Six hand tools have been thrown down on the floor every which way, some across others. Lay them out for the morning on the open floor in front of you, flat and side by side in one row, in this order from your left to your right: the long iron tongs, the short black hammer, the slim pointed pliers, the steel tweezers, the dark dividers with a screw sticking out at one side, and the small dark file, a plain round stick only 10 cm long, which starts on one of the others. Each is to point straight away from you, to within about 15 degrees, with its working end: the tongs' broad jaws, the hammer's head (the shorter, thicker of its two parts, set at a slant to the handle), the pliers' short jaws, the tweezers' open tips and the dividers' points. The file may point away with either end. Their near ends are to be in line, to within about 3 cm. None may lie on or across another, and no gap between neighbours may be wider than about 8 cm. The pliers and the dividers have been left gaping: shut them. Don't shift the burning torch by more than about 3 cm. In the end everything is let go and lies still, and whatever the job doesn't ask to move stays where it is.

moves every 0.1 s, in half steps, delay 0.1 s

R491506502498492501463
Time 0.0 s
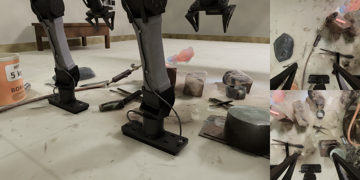C518 R565508432528589537579500438092 L465509511528589536580499440092

R481514502497484503463
R448536506493456504482
R418552510489432506500
R383566518488402507500
R363570522488384507500
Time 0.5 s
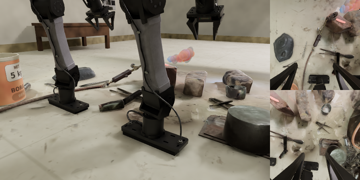C518 R559516432519592534589499455056 L465509511528589536580499440092

R350582522484372505500
R345588518483366504500
R348590516484366500500
R355588515486368496500
R361588516491372492500
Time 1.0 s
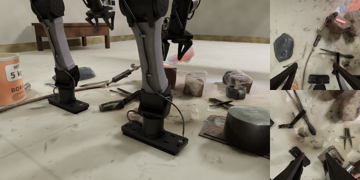C518 R531535437490597521594502535056 L465509511528589536580499440092

R366590516491374489500
R375598517492378484500
R381602519491380479500
R386602521497384477500
R391600522501388476500
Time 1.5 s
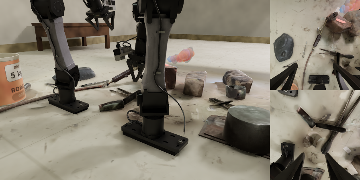C518 R501555441488599501534503594056 L465509511528589536580499440092

R408588520504402479500
R423576519506414482500
R451550516506440488500
R474534509505458491500
R493516501502478493500
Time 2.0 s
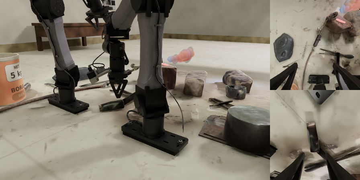C518 R482571445498600499477500597056 L465509511528589536580499440092

R502510493498488494500
R506508488495492494500
R507510484492494494500
R507510484492494494500
R508510481491496495500
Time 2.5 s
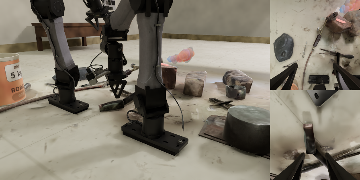C518 R481571447499600503472497596056 L465509511528589536580499440092

R506506482491496495500
R507504484492498496500
R506502485493498495500
R506500488
R504500492
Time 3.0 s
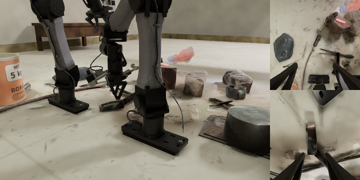C518 R481572445501600500470500595056 L465509511528589536580499440092

R505500496
hold
hold
hold
hold
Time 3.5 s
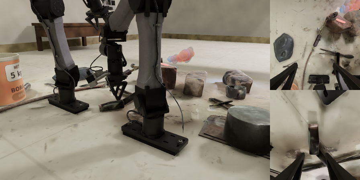C518 R482572444502600499469502595056 L465509511528589536580499440092

R498508501
R498518501
R497532500501498502500
R494540505
R490538510505498503500
R487534519508498506500
R487528519509498505500
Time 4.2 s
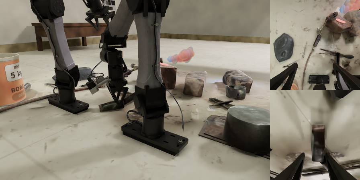C518 R483578442504600495469506595056 L465509511528589536580499440092

R487526519509500505500
R488518517508500506500
R488512517508500506500
R489506514507500505500
R490504513507500505500
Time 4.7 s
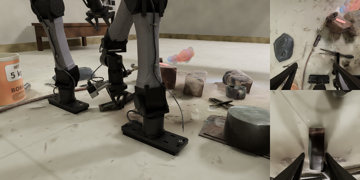C518 R483582443503600496468504595056 L465509511528589536580499440092

R492504512505500503500
R492504512505500503500
R492504509
R494502505
R497500503
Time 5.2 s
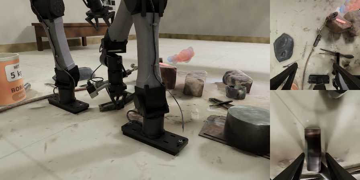C518 R482583444502600498468502595056 L465509511528589536580499440092

hold
hold
hold
R499500498500500500460
R499500498500500500460
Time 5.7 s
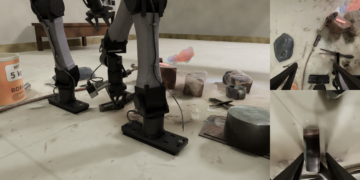C518 R482583444502600499468502595046 L465509511528589536580499440092

R498500501501500502464
R497500503501500502468
R497500503501500502468
R497500503501500502468
R497496503
R497494503
R498470501 L506508495498506501462
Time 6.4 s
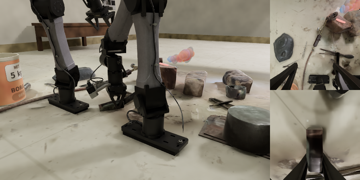C518 R482583444502600499468502595033 L465509511528589536580499440092

R500444500 L511514488497514503462
R522410489501510502490 L530542468492536506481
R546376481501518502490 L551564448489558512500
R586368466505532503490 L573588428489582514500
R620380451505546503490 L585592418490596513500
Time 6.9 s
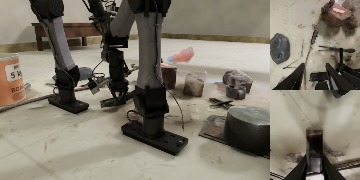C518 R485576442503600498471503596033 L469517506527593525569499428055

R647410430500554500490 L591600413491604515500
R656440406492556499490 L593602414494608515500
R654460395487552500490 L594610419497608518500
R648462400490548500490 L593618421498608520500
R631472411494540502490 L592620423504606520500
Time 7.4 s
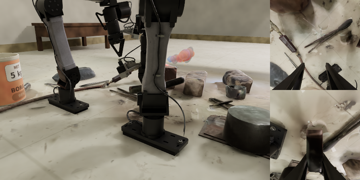C518 R517562431502600501514499599033 L485540487520598500509498400055

R616482421497534503490 L587620426508604519500
R583500437497520503490 L581616432514598517500
R556510452498508501490 L576614438515594516500
R525508474 L562596452516580513500
R514502491503494500490 L549580465516568510500
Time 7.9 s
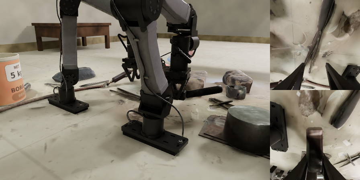C518 R538564418500600497540503592033 L502564469504600494447497415055

R510492502506496498490 L529552482512546506500
R508490504 L514532491508530504500
R506490501 L502516499505516503500
R503488497 L493512501502510506500
R502488499 L490512498502508509500
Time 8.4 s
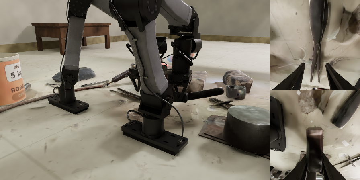C518 R539565418500600497538502593033 L508571466503600499429501430055

R502488499 L487512497502506509500
R500488500 L487512497502506509500
R500488500 L489510496501506507500
R498488501 L489508496501504507500
R498488501 L489506496499502506500
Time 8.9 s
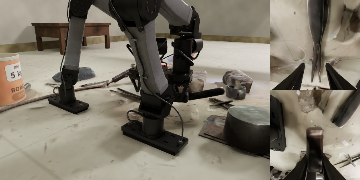C518 R539565417501600498538502593033 L508572466501600500427501431055

R498490501 L490504498
R500492503 L490502498
R501494504 L492502499
R501496504 L492502499
L492500499
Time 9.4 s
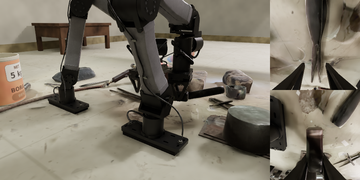C518 R539564417501600498538501593033 L508573465501600500427501432055

L493500498
L494500499
L494500499
L496500498
L497500500
hold
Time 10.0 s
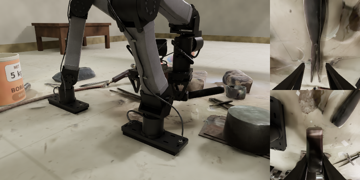C518 R539564417500600499538501593033 L507573465500600500427500432055

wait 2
L502508499
L500516497
L502530496
L509540495
L519540498501500494500
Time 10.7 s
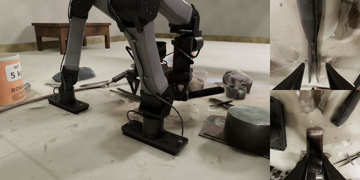C518 R539564417500600499538501593033 L504576465495600499427496432055

L526536500502500490500
L530526502503500487500
L530522502501500486500
L527522501501498489500
L524522501501498489500
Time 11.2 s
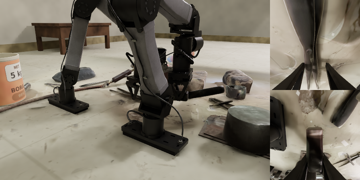C518 R539564417500600499538501593033 L504582464495600499426496432055

L524516501501498489500
L524510501501498489500
L524506501501498489500
L524506501501498489500
L524506501501500489500
L524506501501500489500
L524506501501498489500
L524506501501498489500
L524506501501498489500
L524506501501498489500
L524502501501498489500
L524498501501498489500
L524496501501498489487
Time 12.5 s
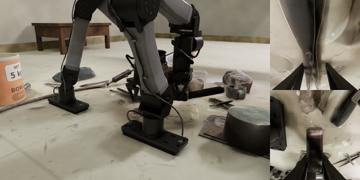C518 R539563417500600499538501593033 L504583464495600500426496432055

L524492501501498489487
L523492499501498492460
L519492498499498493460
L517492496499500493472
L519492498499500493479
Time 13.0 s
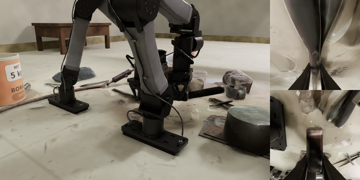C518 R539563417500600499538501593033 L505583465496600501427497432022

L519492498499500493479
L519492498499500493479
L519482498499500493490
L517470496499500493490
L514438501499492493490
L512406506499484493490
L504390520501458492490
L492384532501432489490
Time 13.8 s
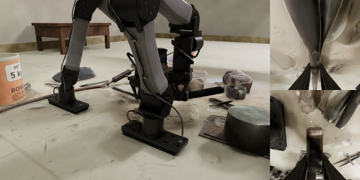C518 R539563417500600499538501593033 L505580465494600500429496430022

L477400542502410490490
L469420551501396492490
L469440551502388493490
L474450550501386492490
L478454549504384489490
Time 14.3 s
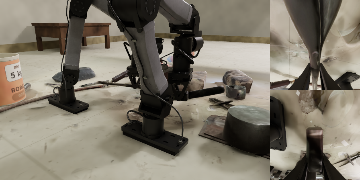C518 R539563417500600499538501593033 L501571473494600500474498403022

L476456550504384489490
L474464547504384489490
L471472547505384491490
L470490542504388492490
L473504543505392491490
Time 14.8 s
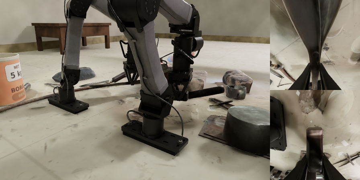C518 R539563417500600499538501593033 L497570482494600499535501406022

L485520535506414488490
L500532531509436485490
L515528524507460484490
L522524521507476484490
L524512519506486485490
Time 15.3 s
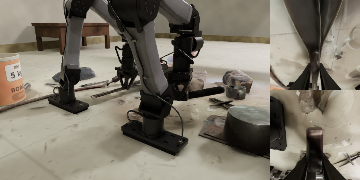C518 R539563417500600499538501593033 L490577487492600497574504433022

L520506518506490488490
L515500516504492489490
L514496514505492491490
L510496512504494492490
L510496512504494492490
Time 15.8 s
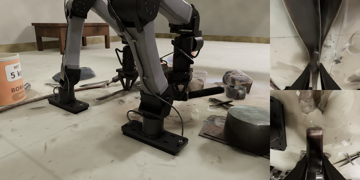C518 R539563417500600499538501593033 L492579488495600498577503436022

L509496511502494493490
L506494508502496493490
L505494503
L504494502
L504494502
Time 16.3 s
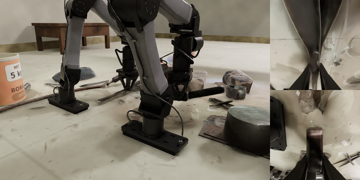C518 R539563417500600499538501593033 L493580489497600499579502438022

L504492502
L503492500
L503498503
L503502503
L504510502
L504516502
L504514502500500500514
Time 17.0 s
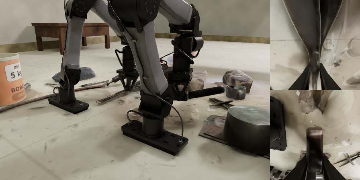C518 R539563417500600499538501593033 L493580489499600499579501439022

L504512502
L501510502498500501510
L500512500
R494500508500512500490 L500512500500500503516
R487502519500522500490 L500514500500502503516
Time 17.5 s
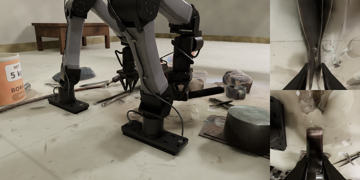C518 R539563417500600499538501593033 L493580490500600500579500439034

R470504545501556502490 L499510498500500503509
R456506567500586503490 L496506498
R445510588501618502490 L493478501
R442510599504638502490 L490452503
R440512603506652501490 L463422525498506504500
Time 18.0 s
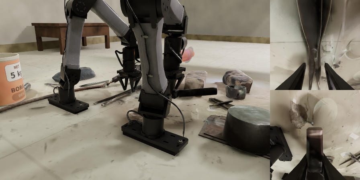C518 R531564427500600498566502575033 L494580490500600500579500439049

R437512606506660501490 L439402545498508504500
R433512611507666499490 L399416569496516508500
R430512617507670499490 L374438577494524512500
R428514621509674498490 L362468581491530515483
R426518622509676498490 L362482584490536513483
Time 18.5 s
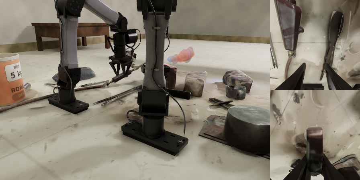C518 R519566445499600499600501507033 L481565506503600503580499441045

R428530621509676495490 L372496586492538509491
R431542618508674494490 L377512590492540509500
R446560598505650493490 L393542574488540510500
R461572578504624492490 L408558565486538509500
R484570547505586491490 L443558544489534506500
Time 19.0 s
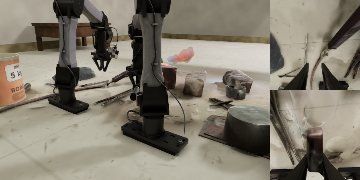C518 R505571463499600501576501435033 L457564525501600503575501434033

R502560522505554491490 L466552538495528504500
R512538511505530491490 L489534524498522501500
R514534501501516489490 L497522518501516502500
R515532490497510490490 L500518510498510501500
R517530483494508489490 L499516506497508503500
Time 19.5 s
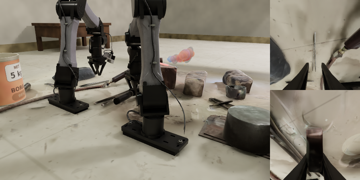C518 R501579471499600504549504413033 L449571531500600500567500426033

R517526483496506488490 L498516504497506503500
R517524483496504488490 L498516501495506504500
R516524482494504489490 L498514501497504503500
R517524483493504488490 L498510501
R516520485494502489490 L498502504
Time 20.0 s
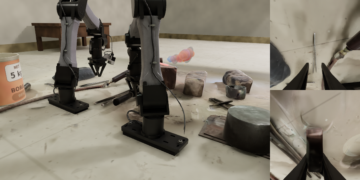C518 R501580471499600505547504412033 L449572531500600499565499424033

R512514490495502491490
R508506494498500494490
hold
hold
hold
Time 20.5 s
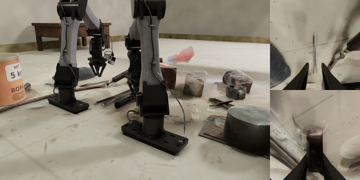C518 R503582469504600502546500411033 L449573531500600499564499423033

hold
R499500498500500500519 L499506498
R499500498500500500519 L499514498
R499488498500500500517 L499524498
R499478498 L497536497
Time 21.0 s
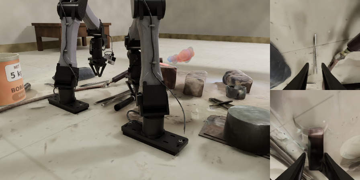C518 R503582469505600502546500411051 L449573532500600500564500423033

R506442495 L496540493
R515408493 L494542487
R555392486500502503500 L493538485
R594392473498504504500 L494536487
R638428454493506504500 L495534484
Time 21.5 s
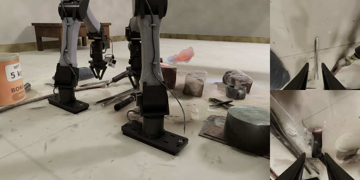C518 R506571470505600505545502411051 L449578533500600501564500423033

R656456445490502503500 L495532484
R656476445489496506483 L493528482
R653486447494492508483 L495526484
R650486453496490508491 L493524482494500502500
R648486460498488510500 L494520479493500501500
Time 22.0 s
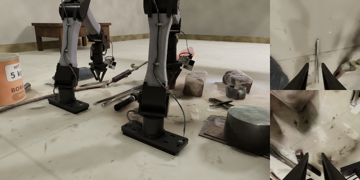C518 R541565462506600501534499406035 L450580534501600502564501423033

R647488468499488511500 L494518479493500501500
R645500469497488513500 L494516479494500502500
R642512465497490515500 L494516479494500502500
R637514466497490515500 L494516479494500502500
R622526470500490516500 L495512484
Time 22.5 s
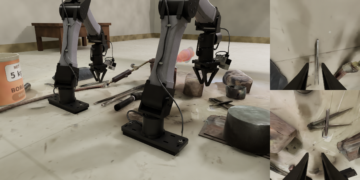C518 R572563455507600500530498405035 L449581534500600501564501423033

R605536474500490516500 L497506490
R562544481500488516500 L499504496
R532544492501488517500
R506530498504490515500
R499518506504492512500
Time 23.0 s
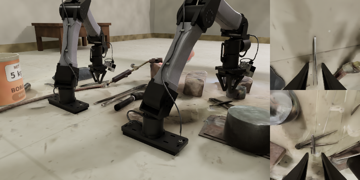C518 R595569450504600497531496405035 L449583531500600499564499423033

R497510505506494511500
R497510505506496511500
R495510504506496511500
R495510504506496511500
R496510501505498509500
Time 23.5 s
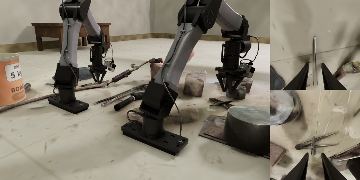C518 R595570450503600498533497406035 L449583531500600499564499423033

R496506501504498507500
R496502501
hold
hold
hold
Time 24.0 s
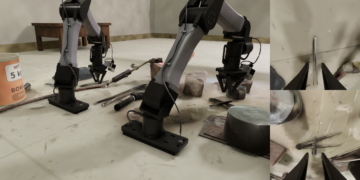C518 R595571450499600500534500406035 L449583531499600499564499423033

hold
hold
hold
L500500500499500498467
L500498500500500500467
L500498500500500500489
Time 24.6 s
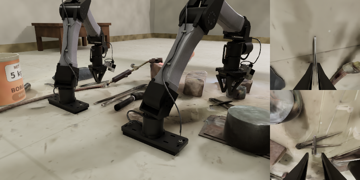C518 R595571450499600500534500406035 L449583531499600499564499423008

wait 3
L500488500
L499476498
L505440491500508500497
L510404481500514500497
L529368456502536499497
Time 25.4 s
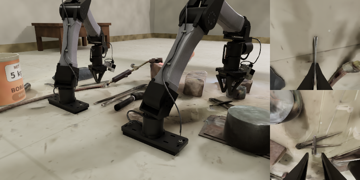C518 R595571450499600500534500406035 L449582531499600497563499423004

L545342435505556496497
L569362398503584497497
L579396372499604498497
L582446351494618502497
L578484336491624505497
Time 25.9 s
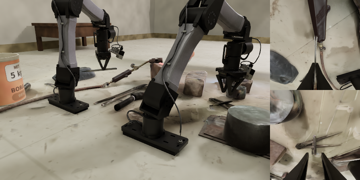C518 R595571450499600500534500406035 L459562521501600503532503405004

L578502336492626506497
L578502346497626503497
L579500353499626498497
L581500359500624497497
L585502364502624496497
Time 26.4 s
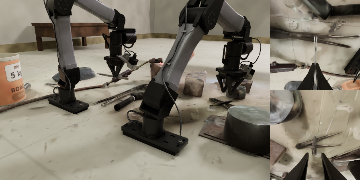C518 R595571450499600500534500406035 L479563485497600499442497418004

L589502366501624494497
L592506369501624494497
L596510370499622496497
L607508372498622491497
L614506371497624487497
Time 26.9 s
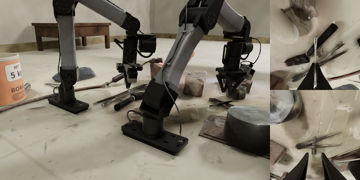C518 R595571450499600500534500406035 L492567458494600500402494481004

L606520380496614488497
L595532389497606490497
L571544422495576491497
L552548447495554491497
L537536472497530490497
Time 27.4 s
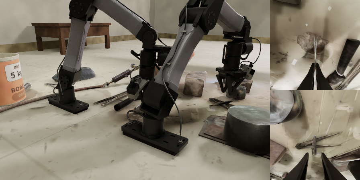C518 R595571450499600500534500406035 L509577435495600501415495552004

L529530482497518490497
L518516488496510493497
L507512489497508497497
L501506492
L498504491
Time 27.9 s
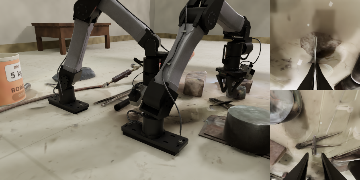C518 R595571450499600500534500406035 L513582434499600500420499559004

L496502493
L496502493
L495502494
L495502494
L496502495
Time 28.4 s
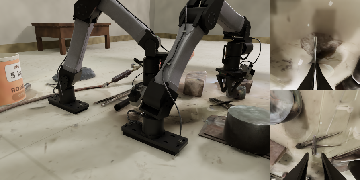C518 R595571450499600500534500406035 L513582433499600500421499561004

hold
hold
hold
R500506500 L500500497500500500524
R499510498 L500500497500500500524
R500520497 L500488497500500500516
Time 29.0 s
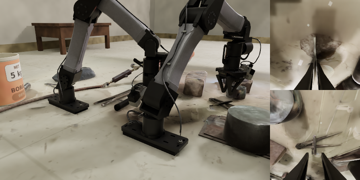C518 R595571450499600500534500406035 L513582433499600501421499561018

R499530496500498500500 L500476500
R499536496 L489448512500484500500
R500536497500496500500 L479418522500472500500
R503532500 L456404551499436498500
R504532502 L438396573499408496500
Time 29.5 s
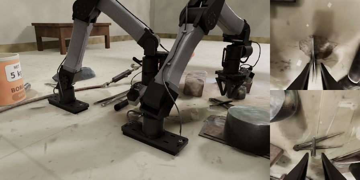C518 R594573449498600499534500406035 L511581433497600501420497559026

R503532500 L415420595499380498500
R503530500 L389452601499368506500
R502528499 L382476596498362510530
R503526500 L387480592498360507530
R503526500 L391480588498358501515
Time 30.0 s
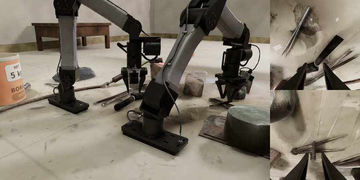C518 R594577450498600499535500406035 L499569450500600501400500498041

R500526500 L393480584500358500500
R499524498 L390482580498360501500
R499524498 L390484577498360501500
R500522500 L387486574498362501500
R500524500 L388486568498362501500
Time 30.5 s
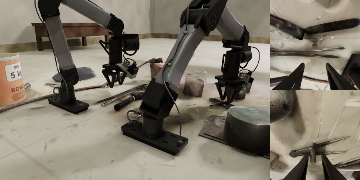C518 R595579450498600500535500406035 L477568471500600501446501416056

R499520498 L385486565498364501500
R499518498 L387486561498366501500
R499516498 L386488557498368501500
R499514498 L386488554498368501500
R499514498 L385488552498370501500
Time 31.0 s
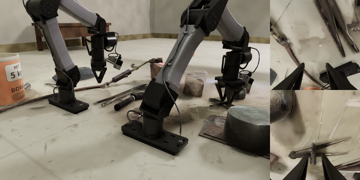C518 R595580450499600500535500406035 L456568488499600500533500405056

R499514498 L387486551498370501500
R499512498 L388486553499370498500
R499508498 L392482560502370499500
R500506500 L392476567506370501500
R499506498 L392476570507370502500
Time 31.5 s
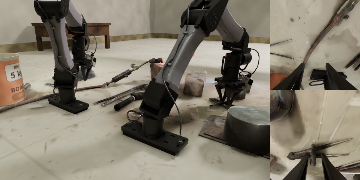C518 R595581450498600500536500407035 L432568499499600496593499464056

R499506498 L388478571507368502500
R499506498 L383480572508366504500
R497506497 L380484572509364505500
R497506497 L379490570511364507500
R497506497 L387504564511374507500
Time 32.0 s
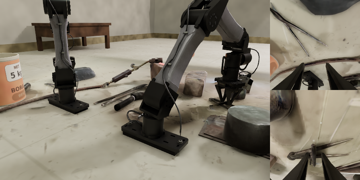C518 R595581450498600500536500407035 L408568510502600493589502545056

R497506497 L395514557511386507500
R497506497 L424516546511416507500
R497506497 L445510540511440507500
R497506497 L466498531512464508500
R497506497 L472488528512478508500
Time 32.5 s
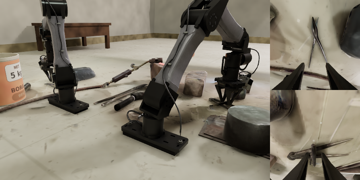C518 R595581450498600500536500407035 L394575515503600493553504585056

R497506497 L476484525511486507500
R497506497 L478482520509488505500
R497506497 L478482520509490505500
R497506497 L477482519508490506500
R497506497 L480486516508494506500
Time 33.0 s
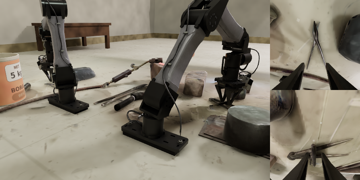C518 R595581450498600500536500407035 L393574517503600496548503588056

R497506497 L488492510504496505500
R497506497 L494496502
R497506497 L496496501
R497506497 L497496500
R497506497
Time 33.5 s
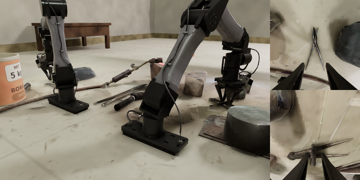C518 R595581450498600500536500407035 L391573519501600498545501589056

R497506497
R497506497
R497502497
R497500497
R497496497500500500487
R499494498500500500487
R499494496499500498472
R499494496499502498478
R499494496499502498491
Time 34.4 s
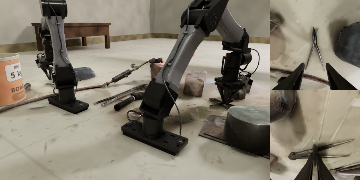C518 R595581450498600501536502407010 L391573519501600498545501589056

R499494496497502500491
R499494496499502498491
R498482494
R498472494
R485442484497498500491
R473414476497494500491
R434402448497482500491
R405400428500472497491
R373426407499464498491
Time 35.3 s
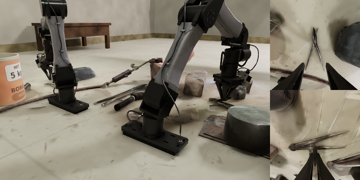C518 R589575446497600500539501408010 L391573519501600498545501589056

R369454406499458498491
R369476408499454498491
R376486415502454496491
R383490423505452493491
R384496424505450493491
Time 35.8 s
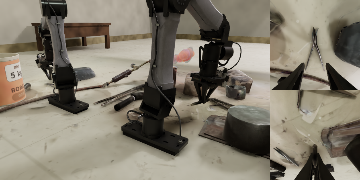C518 R559570423492600496559501419010 L391573519501600498545501589056

R396512433505454493491
R405528438503458495491
R437544458502468496491
R467550478502476493491
R496542501504486492491
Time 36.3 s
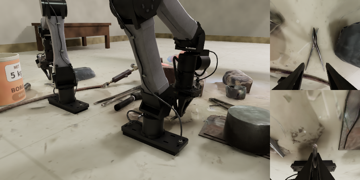C518 R537577408491599493576502435010 L391573519501600498545501589056

R511530514507490489491
R519514520508494488491
R517506517505494491491
R513500513505494493491
R510496510503494495491
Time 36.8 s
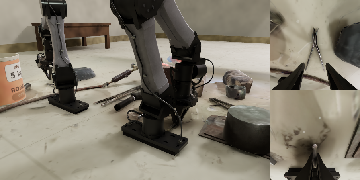C518 R536583407493600494578502437010 L391573519501600498545501589056

R506496508502494496491
R505494506502496496491
R505494506
R505494506
R505494506
R507494505
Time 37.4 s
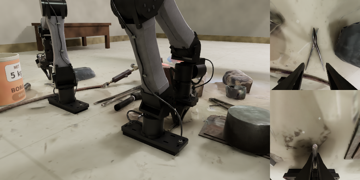C518 R537584408494600495579501438010 L391573519501600498545501589056

R507494505
R507494505
R505494506
R505494506
R504496505
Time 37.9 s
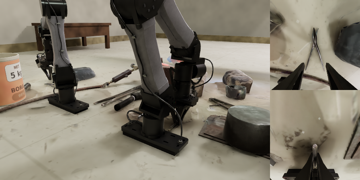C518 R537584408495600495579501439010 L391573519501600498545501589056

R504496505
hold
hold
hold
hold
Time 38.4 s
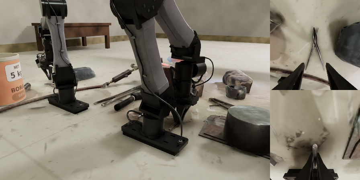C518 R538583409496600496579501439010 L391573519501600498545501589056

hold
R499500498500500500521 L497508500
R499500498500500500521 L497514500
R499490498500500500516 L494524499
R499478498 L490536498
R509450505498512501500 L490544498
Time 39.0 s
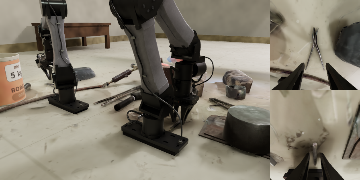C518 R538582409497600497579500439029 L391573519501600498545501589056

R518426509497524503500 L490550498
R547426523497560505500 L495554497
R569438534496590508500 L496556498
R587466543494618512500 L496558498
R594484552498630510500 L497558497
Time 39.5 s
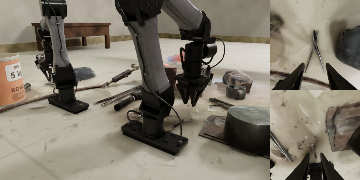C518 R550568417500600500561500421029 L390575519500600500544500590056

R600496560499638508540 L499556496
R606500563501644507540 L498552494
R610504568501648504531 L498548494
R610506568501650504512 L499546493
R606516563501648507506 L501544492
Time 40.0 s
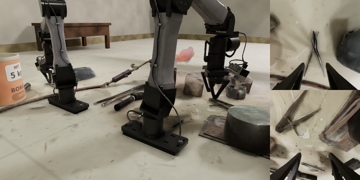C518 R574565433502600502485502401077 L390577519500600501544500590056

R604526557500646510500 L501542492495502497500
R583544541497628513500 L501540492
R562556529496612514500 L501540492
R529554507494580515500 L501534492
R509548495493554513500 L499520496
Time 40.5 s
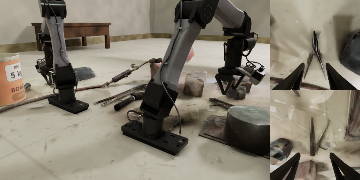C518 R594567447505600504425507434080 L390580519500600499545501589056

R497534487494534512500 L497506503
R496528485496522511500
R496526485495514509500
R495526484495510509500
R496526485495508509500
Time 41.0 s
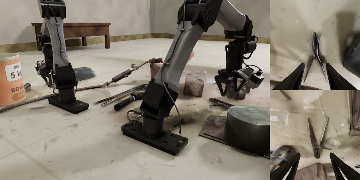C518 R596570448504600503413505450080 L390583519501600499545501589056

R495526484495508509500
R496524485495506509500
R494516489496504508500
R492508494498502507500
R493500498
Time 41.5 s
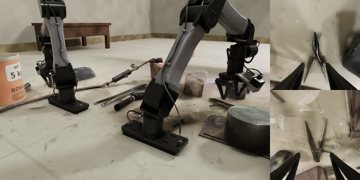C518 R596573446501600500412501453080 L390583519501600499545501589056

R496498501
hold
hold
hold
hold
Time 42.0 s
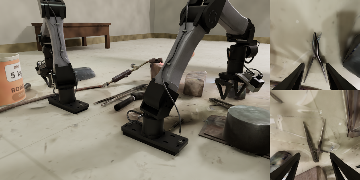C518 R596573446500600500411500454080 L390583519501600499545501589056

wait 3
L502500499500500500460
L502500499500500500460
L502500499500500500464
L502500499502500499483
L502500499502500499484
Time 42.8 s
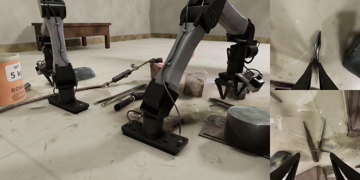C518 R595573446500600500411500454080 L390583518501600499545501589016

L502500499500500500484
L502500499500500500484
L502488499
L502478499
L516448492500502500490
L530418483500504500490
L569404462502510499490
L601400446504516502490
L637428427503526500490
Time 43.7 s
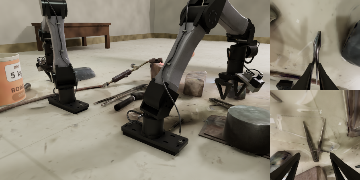C518 R595573446500600500411500454080 L394575515500600499548501588016

L651458410497528497490
L650478406496530498490
L649484410499532498490
L644484414500534500490
L641484413500536500490
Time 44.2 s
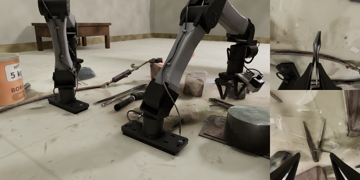C518 R595573446500600500411500454080 L426569499500600499571501571016

L640486412499538498490
L637486409497540500490
L634486409497542500490
L634488409500542500490
L635486413500546500490
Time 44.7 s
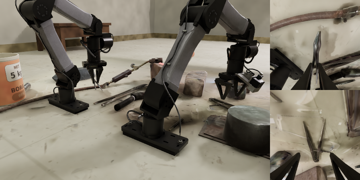C518 R595573446500600500411500454080 L457569481499600499594501534016

L642484421500550497490
L656476432504556492490
L667474433504564486490
L674480428503574485490
L674486425500582484490
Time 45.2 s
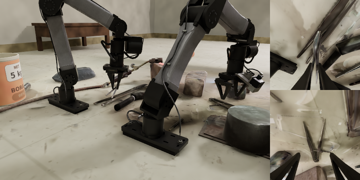C518 R595573446500600500411500454080 L483569462492600498599508489016

L656508432499582486490
L640526438499578486490
L601542456497558487490
L578548470499542486490
L557536482497524484490
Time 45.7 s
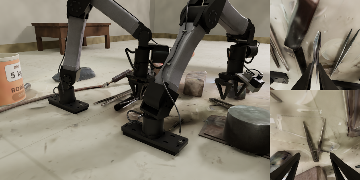C518 R595573446500600500411500454080 L505577450492600500584507446016

L545526486497516484490
L534514488497510487490
L524510488498508491490
L520504489499506493490
L517502489499504493490
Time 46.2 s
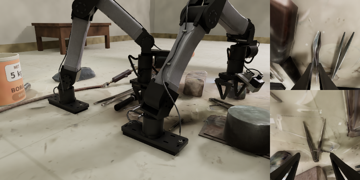C518 R595573446500600500411500454080 L509582450496600500580504441016

L516500487498504494490
L514500489499504496490
L512498490
L511498494
L510496497
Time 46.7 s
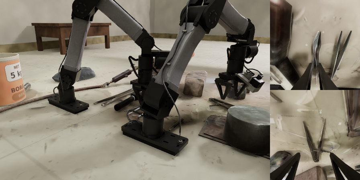C518 R595573446500600500411500454080 L510582449497600500580503439016

L509496498
L507496499
L507496499
L507494499
L507494499
L506496501
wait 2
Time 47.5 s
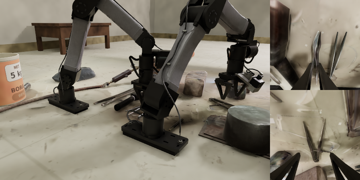C518 R595573446500600500411500454080 L511582449498600500579502439016

hold
R500506500 L500500500500500500520
R500514500 L500500500500500500520
R497524500500498500500 L500488500500500500517
R497536500500496500500 L498478501
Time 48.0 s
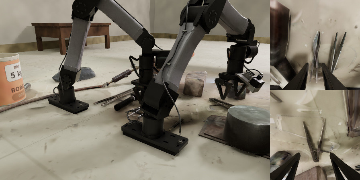C518 R595573446500600500411500454080 L512582449498600500579501439035

R496542498 L491444505
R496542498 L478412511
R497538500 L442388537
R497534500 L413374561
R497532500 L376392588501498507500
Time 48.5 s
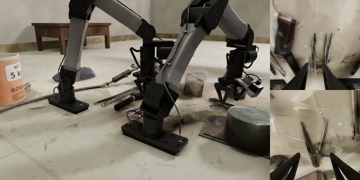C518 R596578446500600500412499453080 L513571450502600500579499438036

R497530500 L356416602499500511500
R497526500 L340444604499504514540
R496524498 L330462602497506518540
R495520497 L331468596497510518536
R493518495 L337468591496512514517
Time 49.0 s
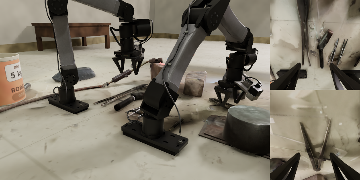C518 R596581447500600500412500453080 L492554475505600502583497444079

R492516496 L345478582494516512509
R492516496 L353490573493518513500
R492516496 L383508549492520512500
R493514495 L409520530492520509500
R495512497 L441524507492518506500
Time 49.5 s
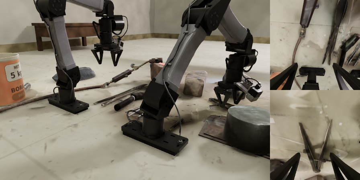C518 R596582446500600500412500453080 L467550496502600502583500445091

R497506500 L462526492492514506500
L477520488495508504500
L486516489497504503500
L487514490
L487512493
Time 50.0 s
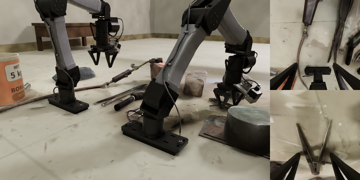C518 R595583446500600500412500452080 L463551497500600500578500438091

L487512493
L488512492
L489508493
L495500497
L497496500
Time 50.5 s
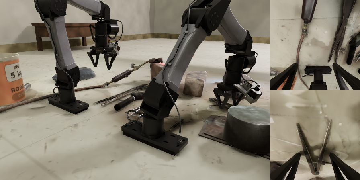C518 R595583446500600500412500452080 L461553496499600498579500438091

L498496501
hold
hold
hold
hold
R500498500500500500460
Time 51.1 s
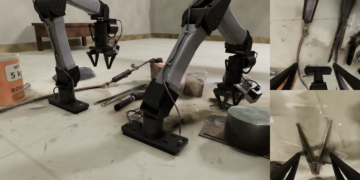C518 R595583446500600500412500452080 L461553496499600499579500439091

R500498500500500500460
R500498500500500500460
R500498500500500500460
R500500500500500500469
R500498500500500500479
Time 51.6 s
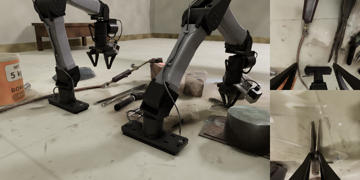C518 R595583446500600500412500452022 L461553496499600499579500439091

R500498500500500500479
R500498500500500500479
R500488500
R500476500
R485446494500488500490
R470418491500474500490
R433404485502442496490
R400394481505412493490
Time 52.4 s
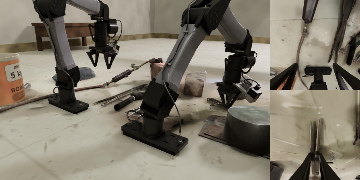C518 R592581444497600498415497447022 L461553496499600499579500439091

R365416473505386496490
R356444473503372497490
R358470468503366497490
R364480472505362496490
R371480478509360495490
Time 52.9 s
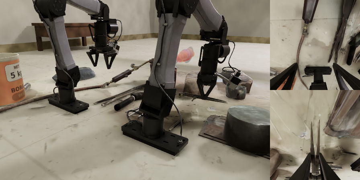C518 R567571438496600497462496408022 L461553496499600499579500439091

R376480485513360494490
R379492485513364494490
R379504485512366496490
R400526488512388496490
R424540495512408496490
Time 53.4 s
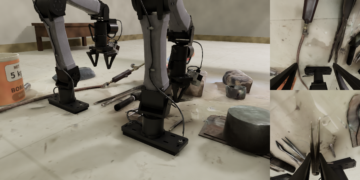C518 R535572430497600495555497416022 L461553496499600499579500439091

R462546508512442496490
R488544520515468496490
R505530532518484493490
R508522529515492493490
R509510526512494496490
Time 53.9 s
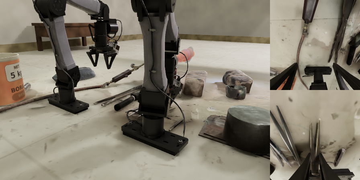C518 R527582427498600495578499437022 L461553496499600499579500439091

R508502522510496497490
R505498519507498496490
R504498515507498496490
R506498513507498496490
R506496513507498496490
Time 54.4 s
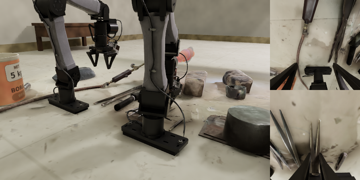C518 R528583428498600497579499439022 L461553496499600499579500439091

R503496510506498498490
R504496507
R502496506
R501496504
R500496503
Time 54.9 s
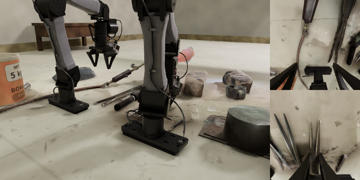C518 R528583430499600499579500439022 L461553496499600499579500439091

hold
hold
hold
hold
hold
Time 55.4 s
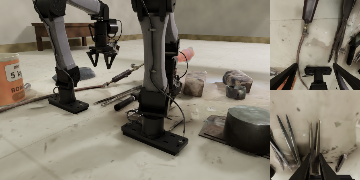C518 R528582430499600500580500439022 L461553496499600499579500439091

hold
R500500500500502500521
R500500500500502500521
R500500500500502500517
hold
hold
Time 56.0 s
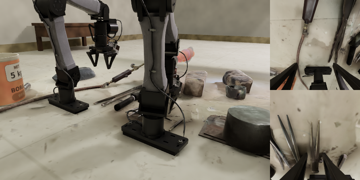C518 R528582430499600500580501439041 L461553496499600499579500439091

hold
R502490499
R500478497
R497444487
R494410479
R487384456
R479376427493500501500
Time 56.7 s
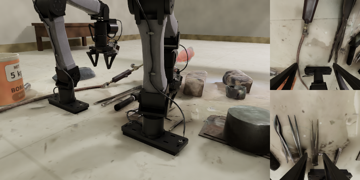C518 R528574430501600504580502440041 L461553496499600499579500439091

R473400406487502503500
R470424400484502505500
R475460422482502507540
R483478444484502505540
R490488469488502504531
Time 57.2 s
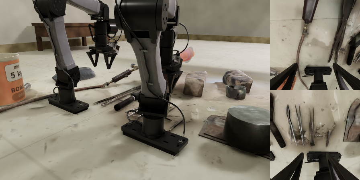C518 R524558418501600504580502440071 L461553496499600499579500439091

R497490484491502502512
R499490493496502501506
R500490497
R500490497
R500490497
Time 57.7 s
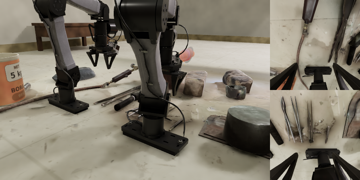C518 R523557415500600500580500440091 L461553496499600499579500439091

R502492499
R502496499
R499498498
hold
hold
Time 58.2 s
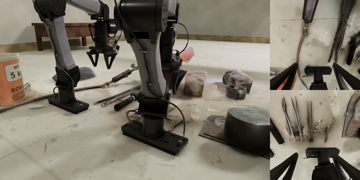C518 R523556415500600500580500440091 L461553496499600499579500439091

hold
hold
hold
hold
hold
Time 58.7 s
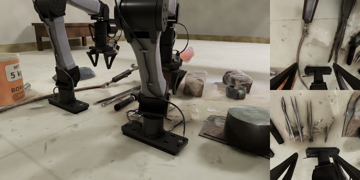C518 R523556415499600499579500439091 L461553496499600499579500439091

hold
hold
hold
hold
hold
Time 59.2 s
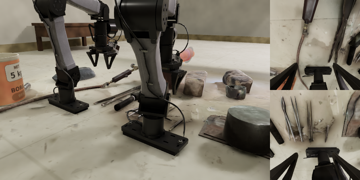C518 R523556415499600499579500439091 L461553496499600499579500439091

hold
hold
hold
hold
hold
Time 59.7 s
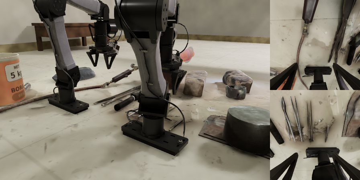C518 R523556415499600499579500439091 L461553496499600499579500439091

done
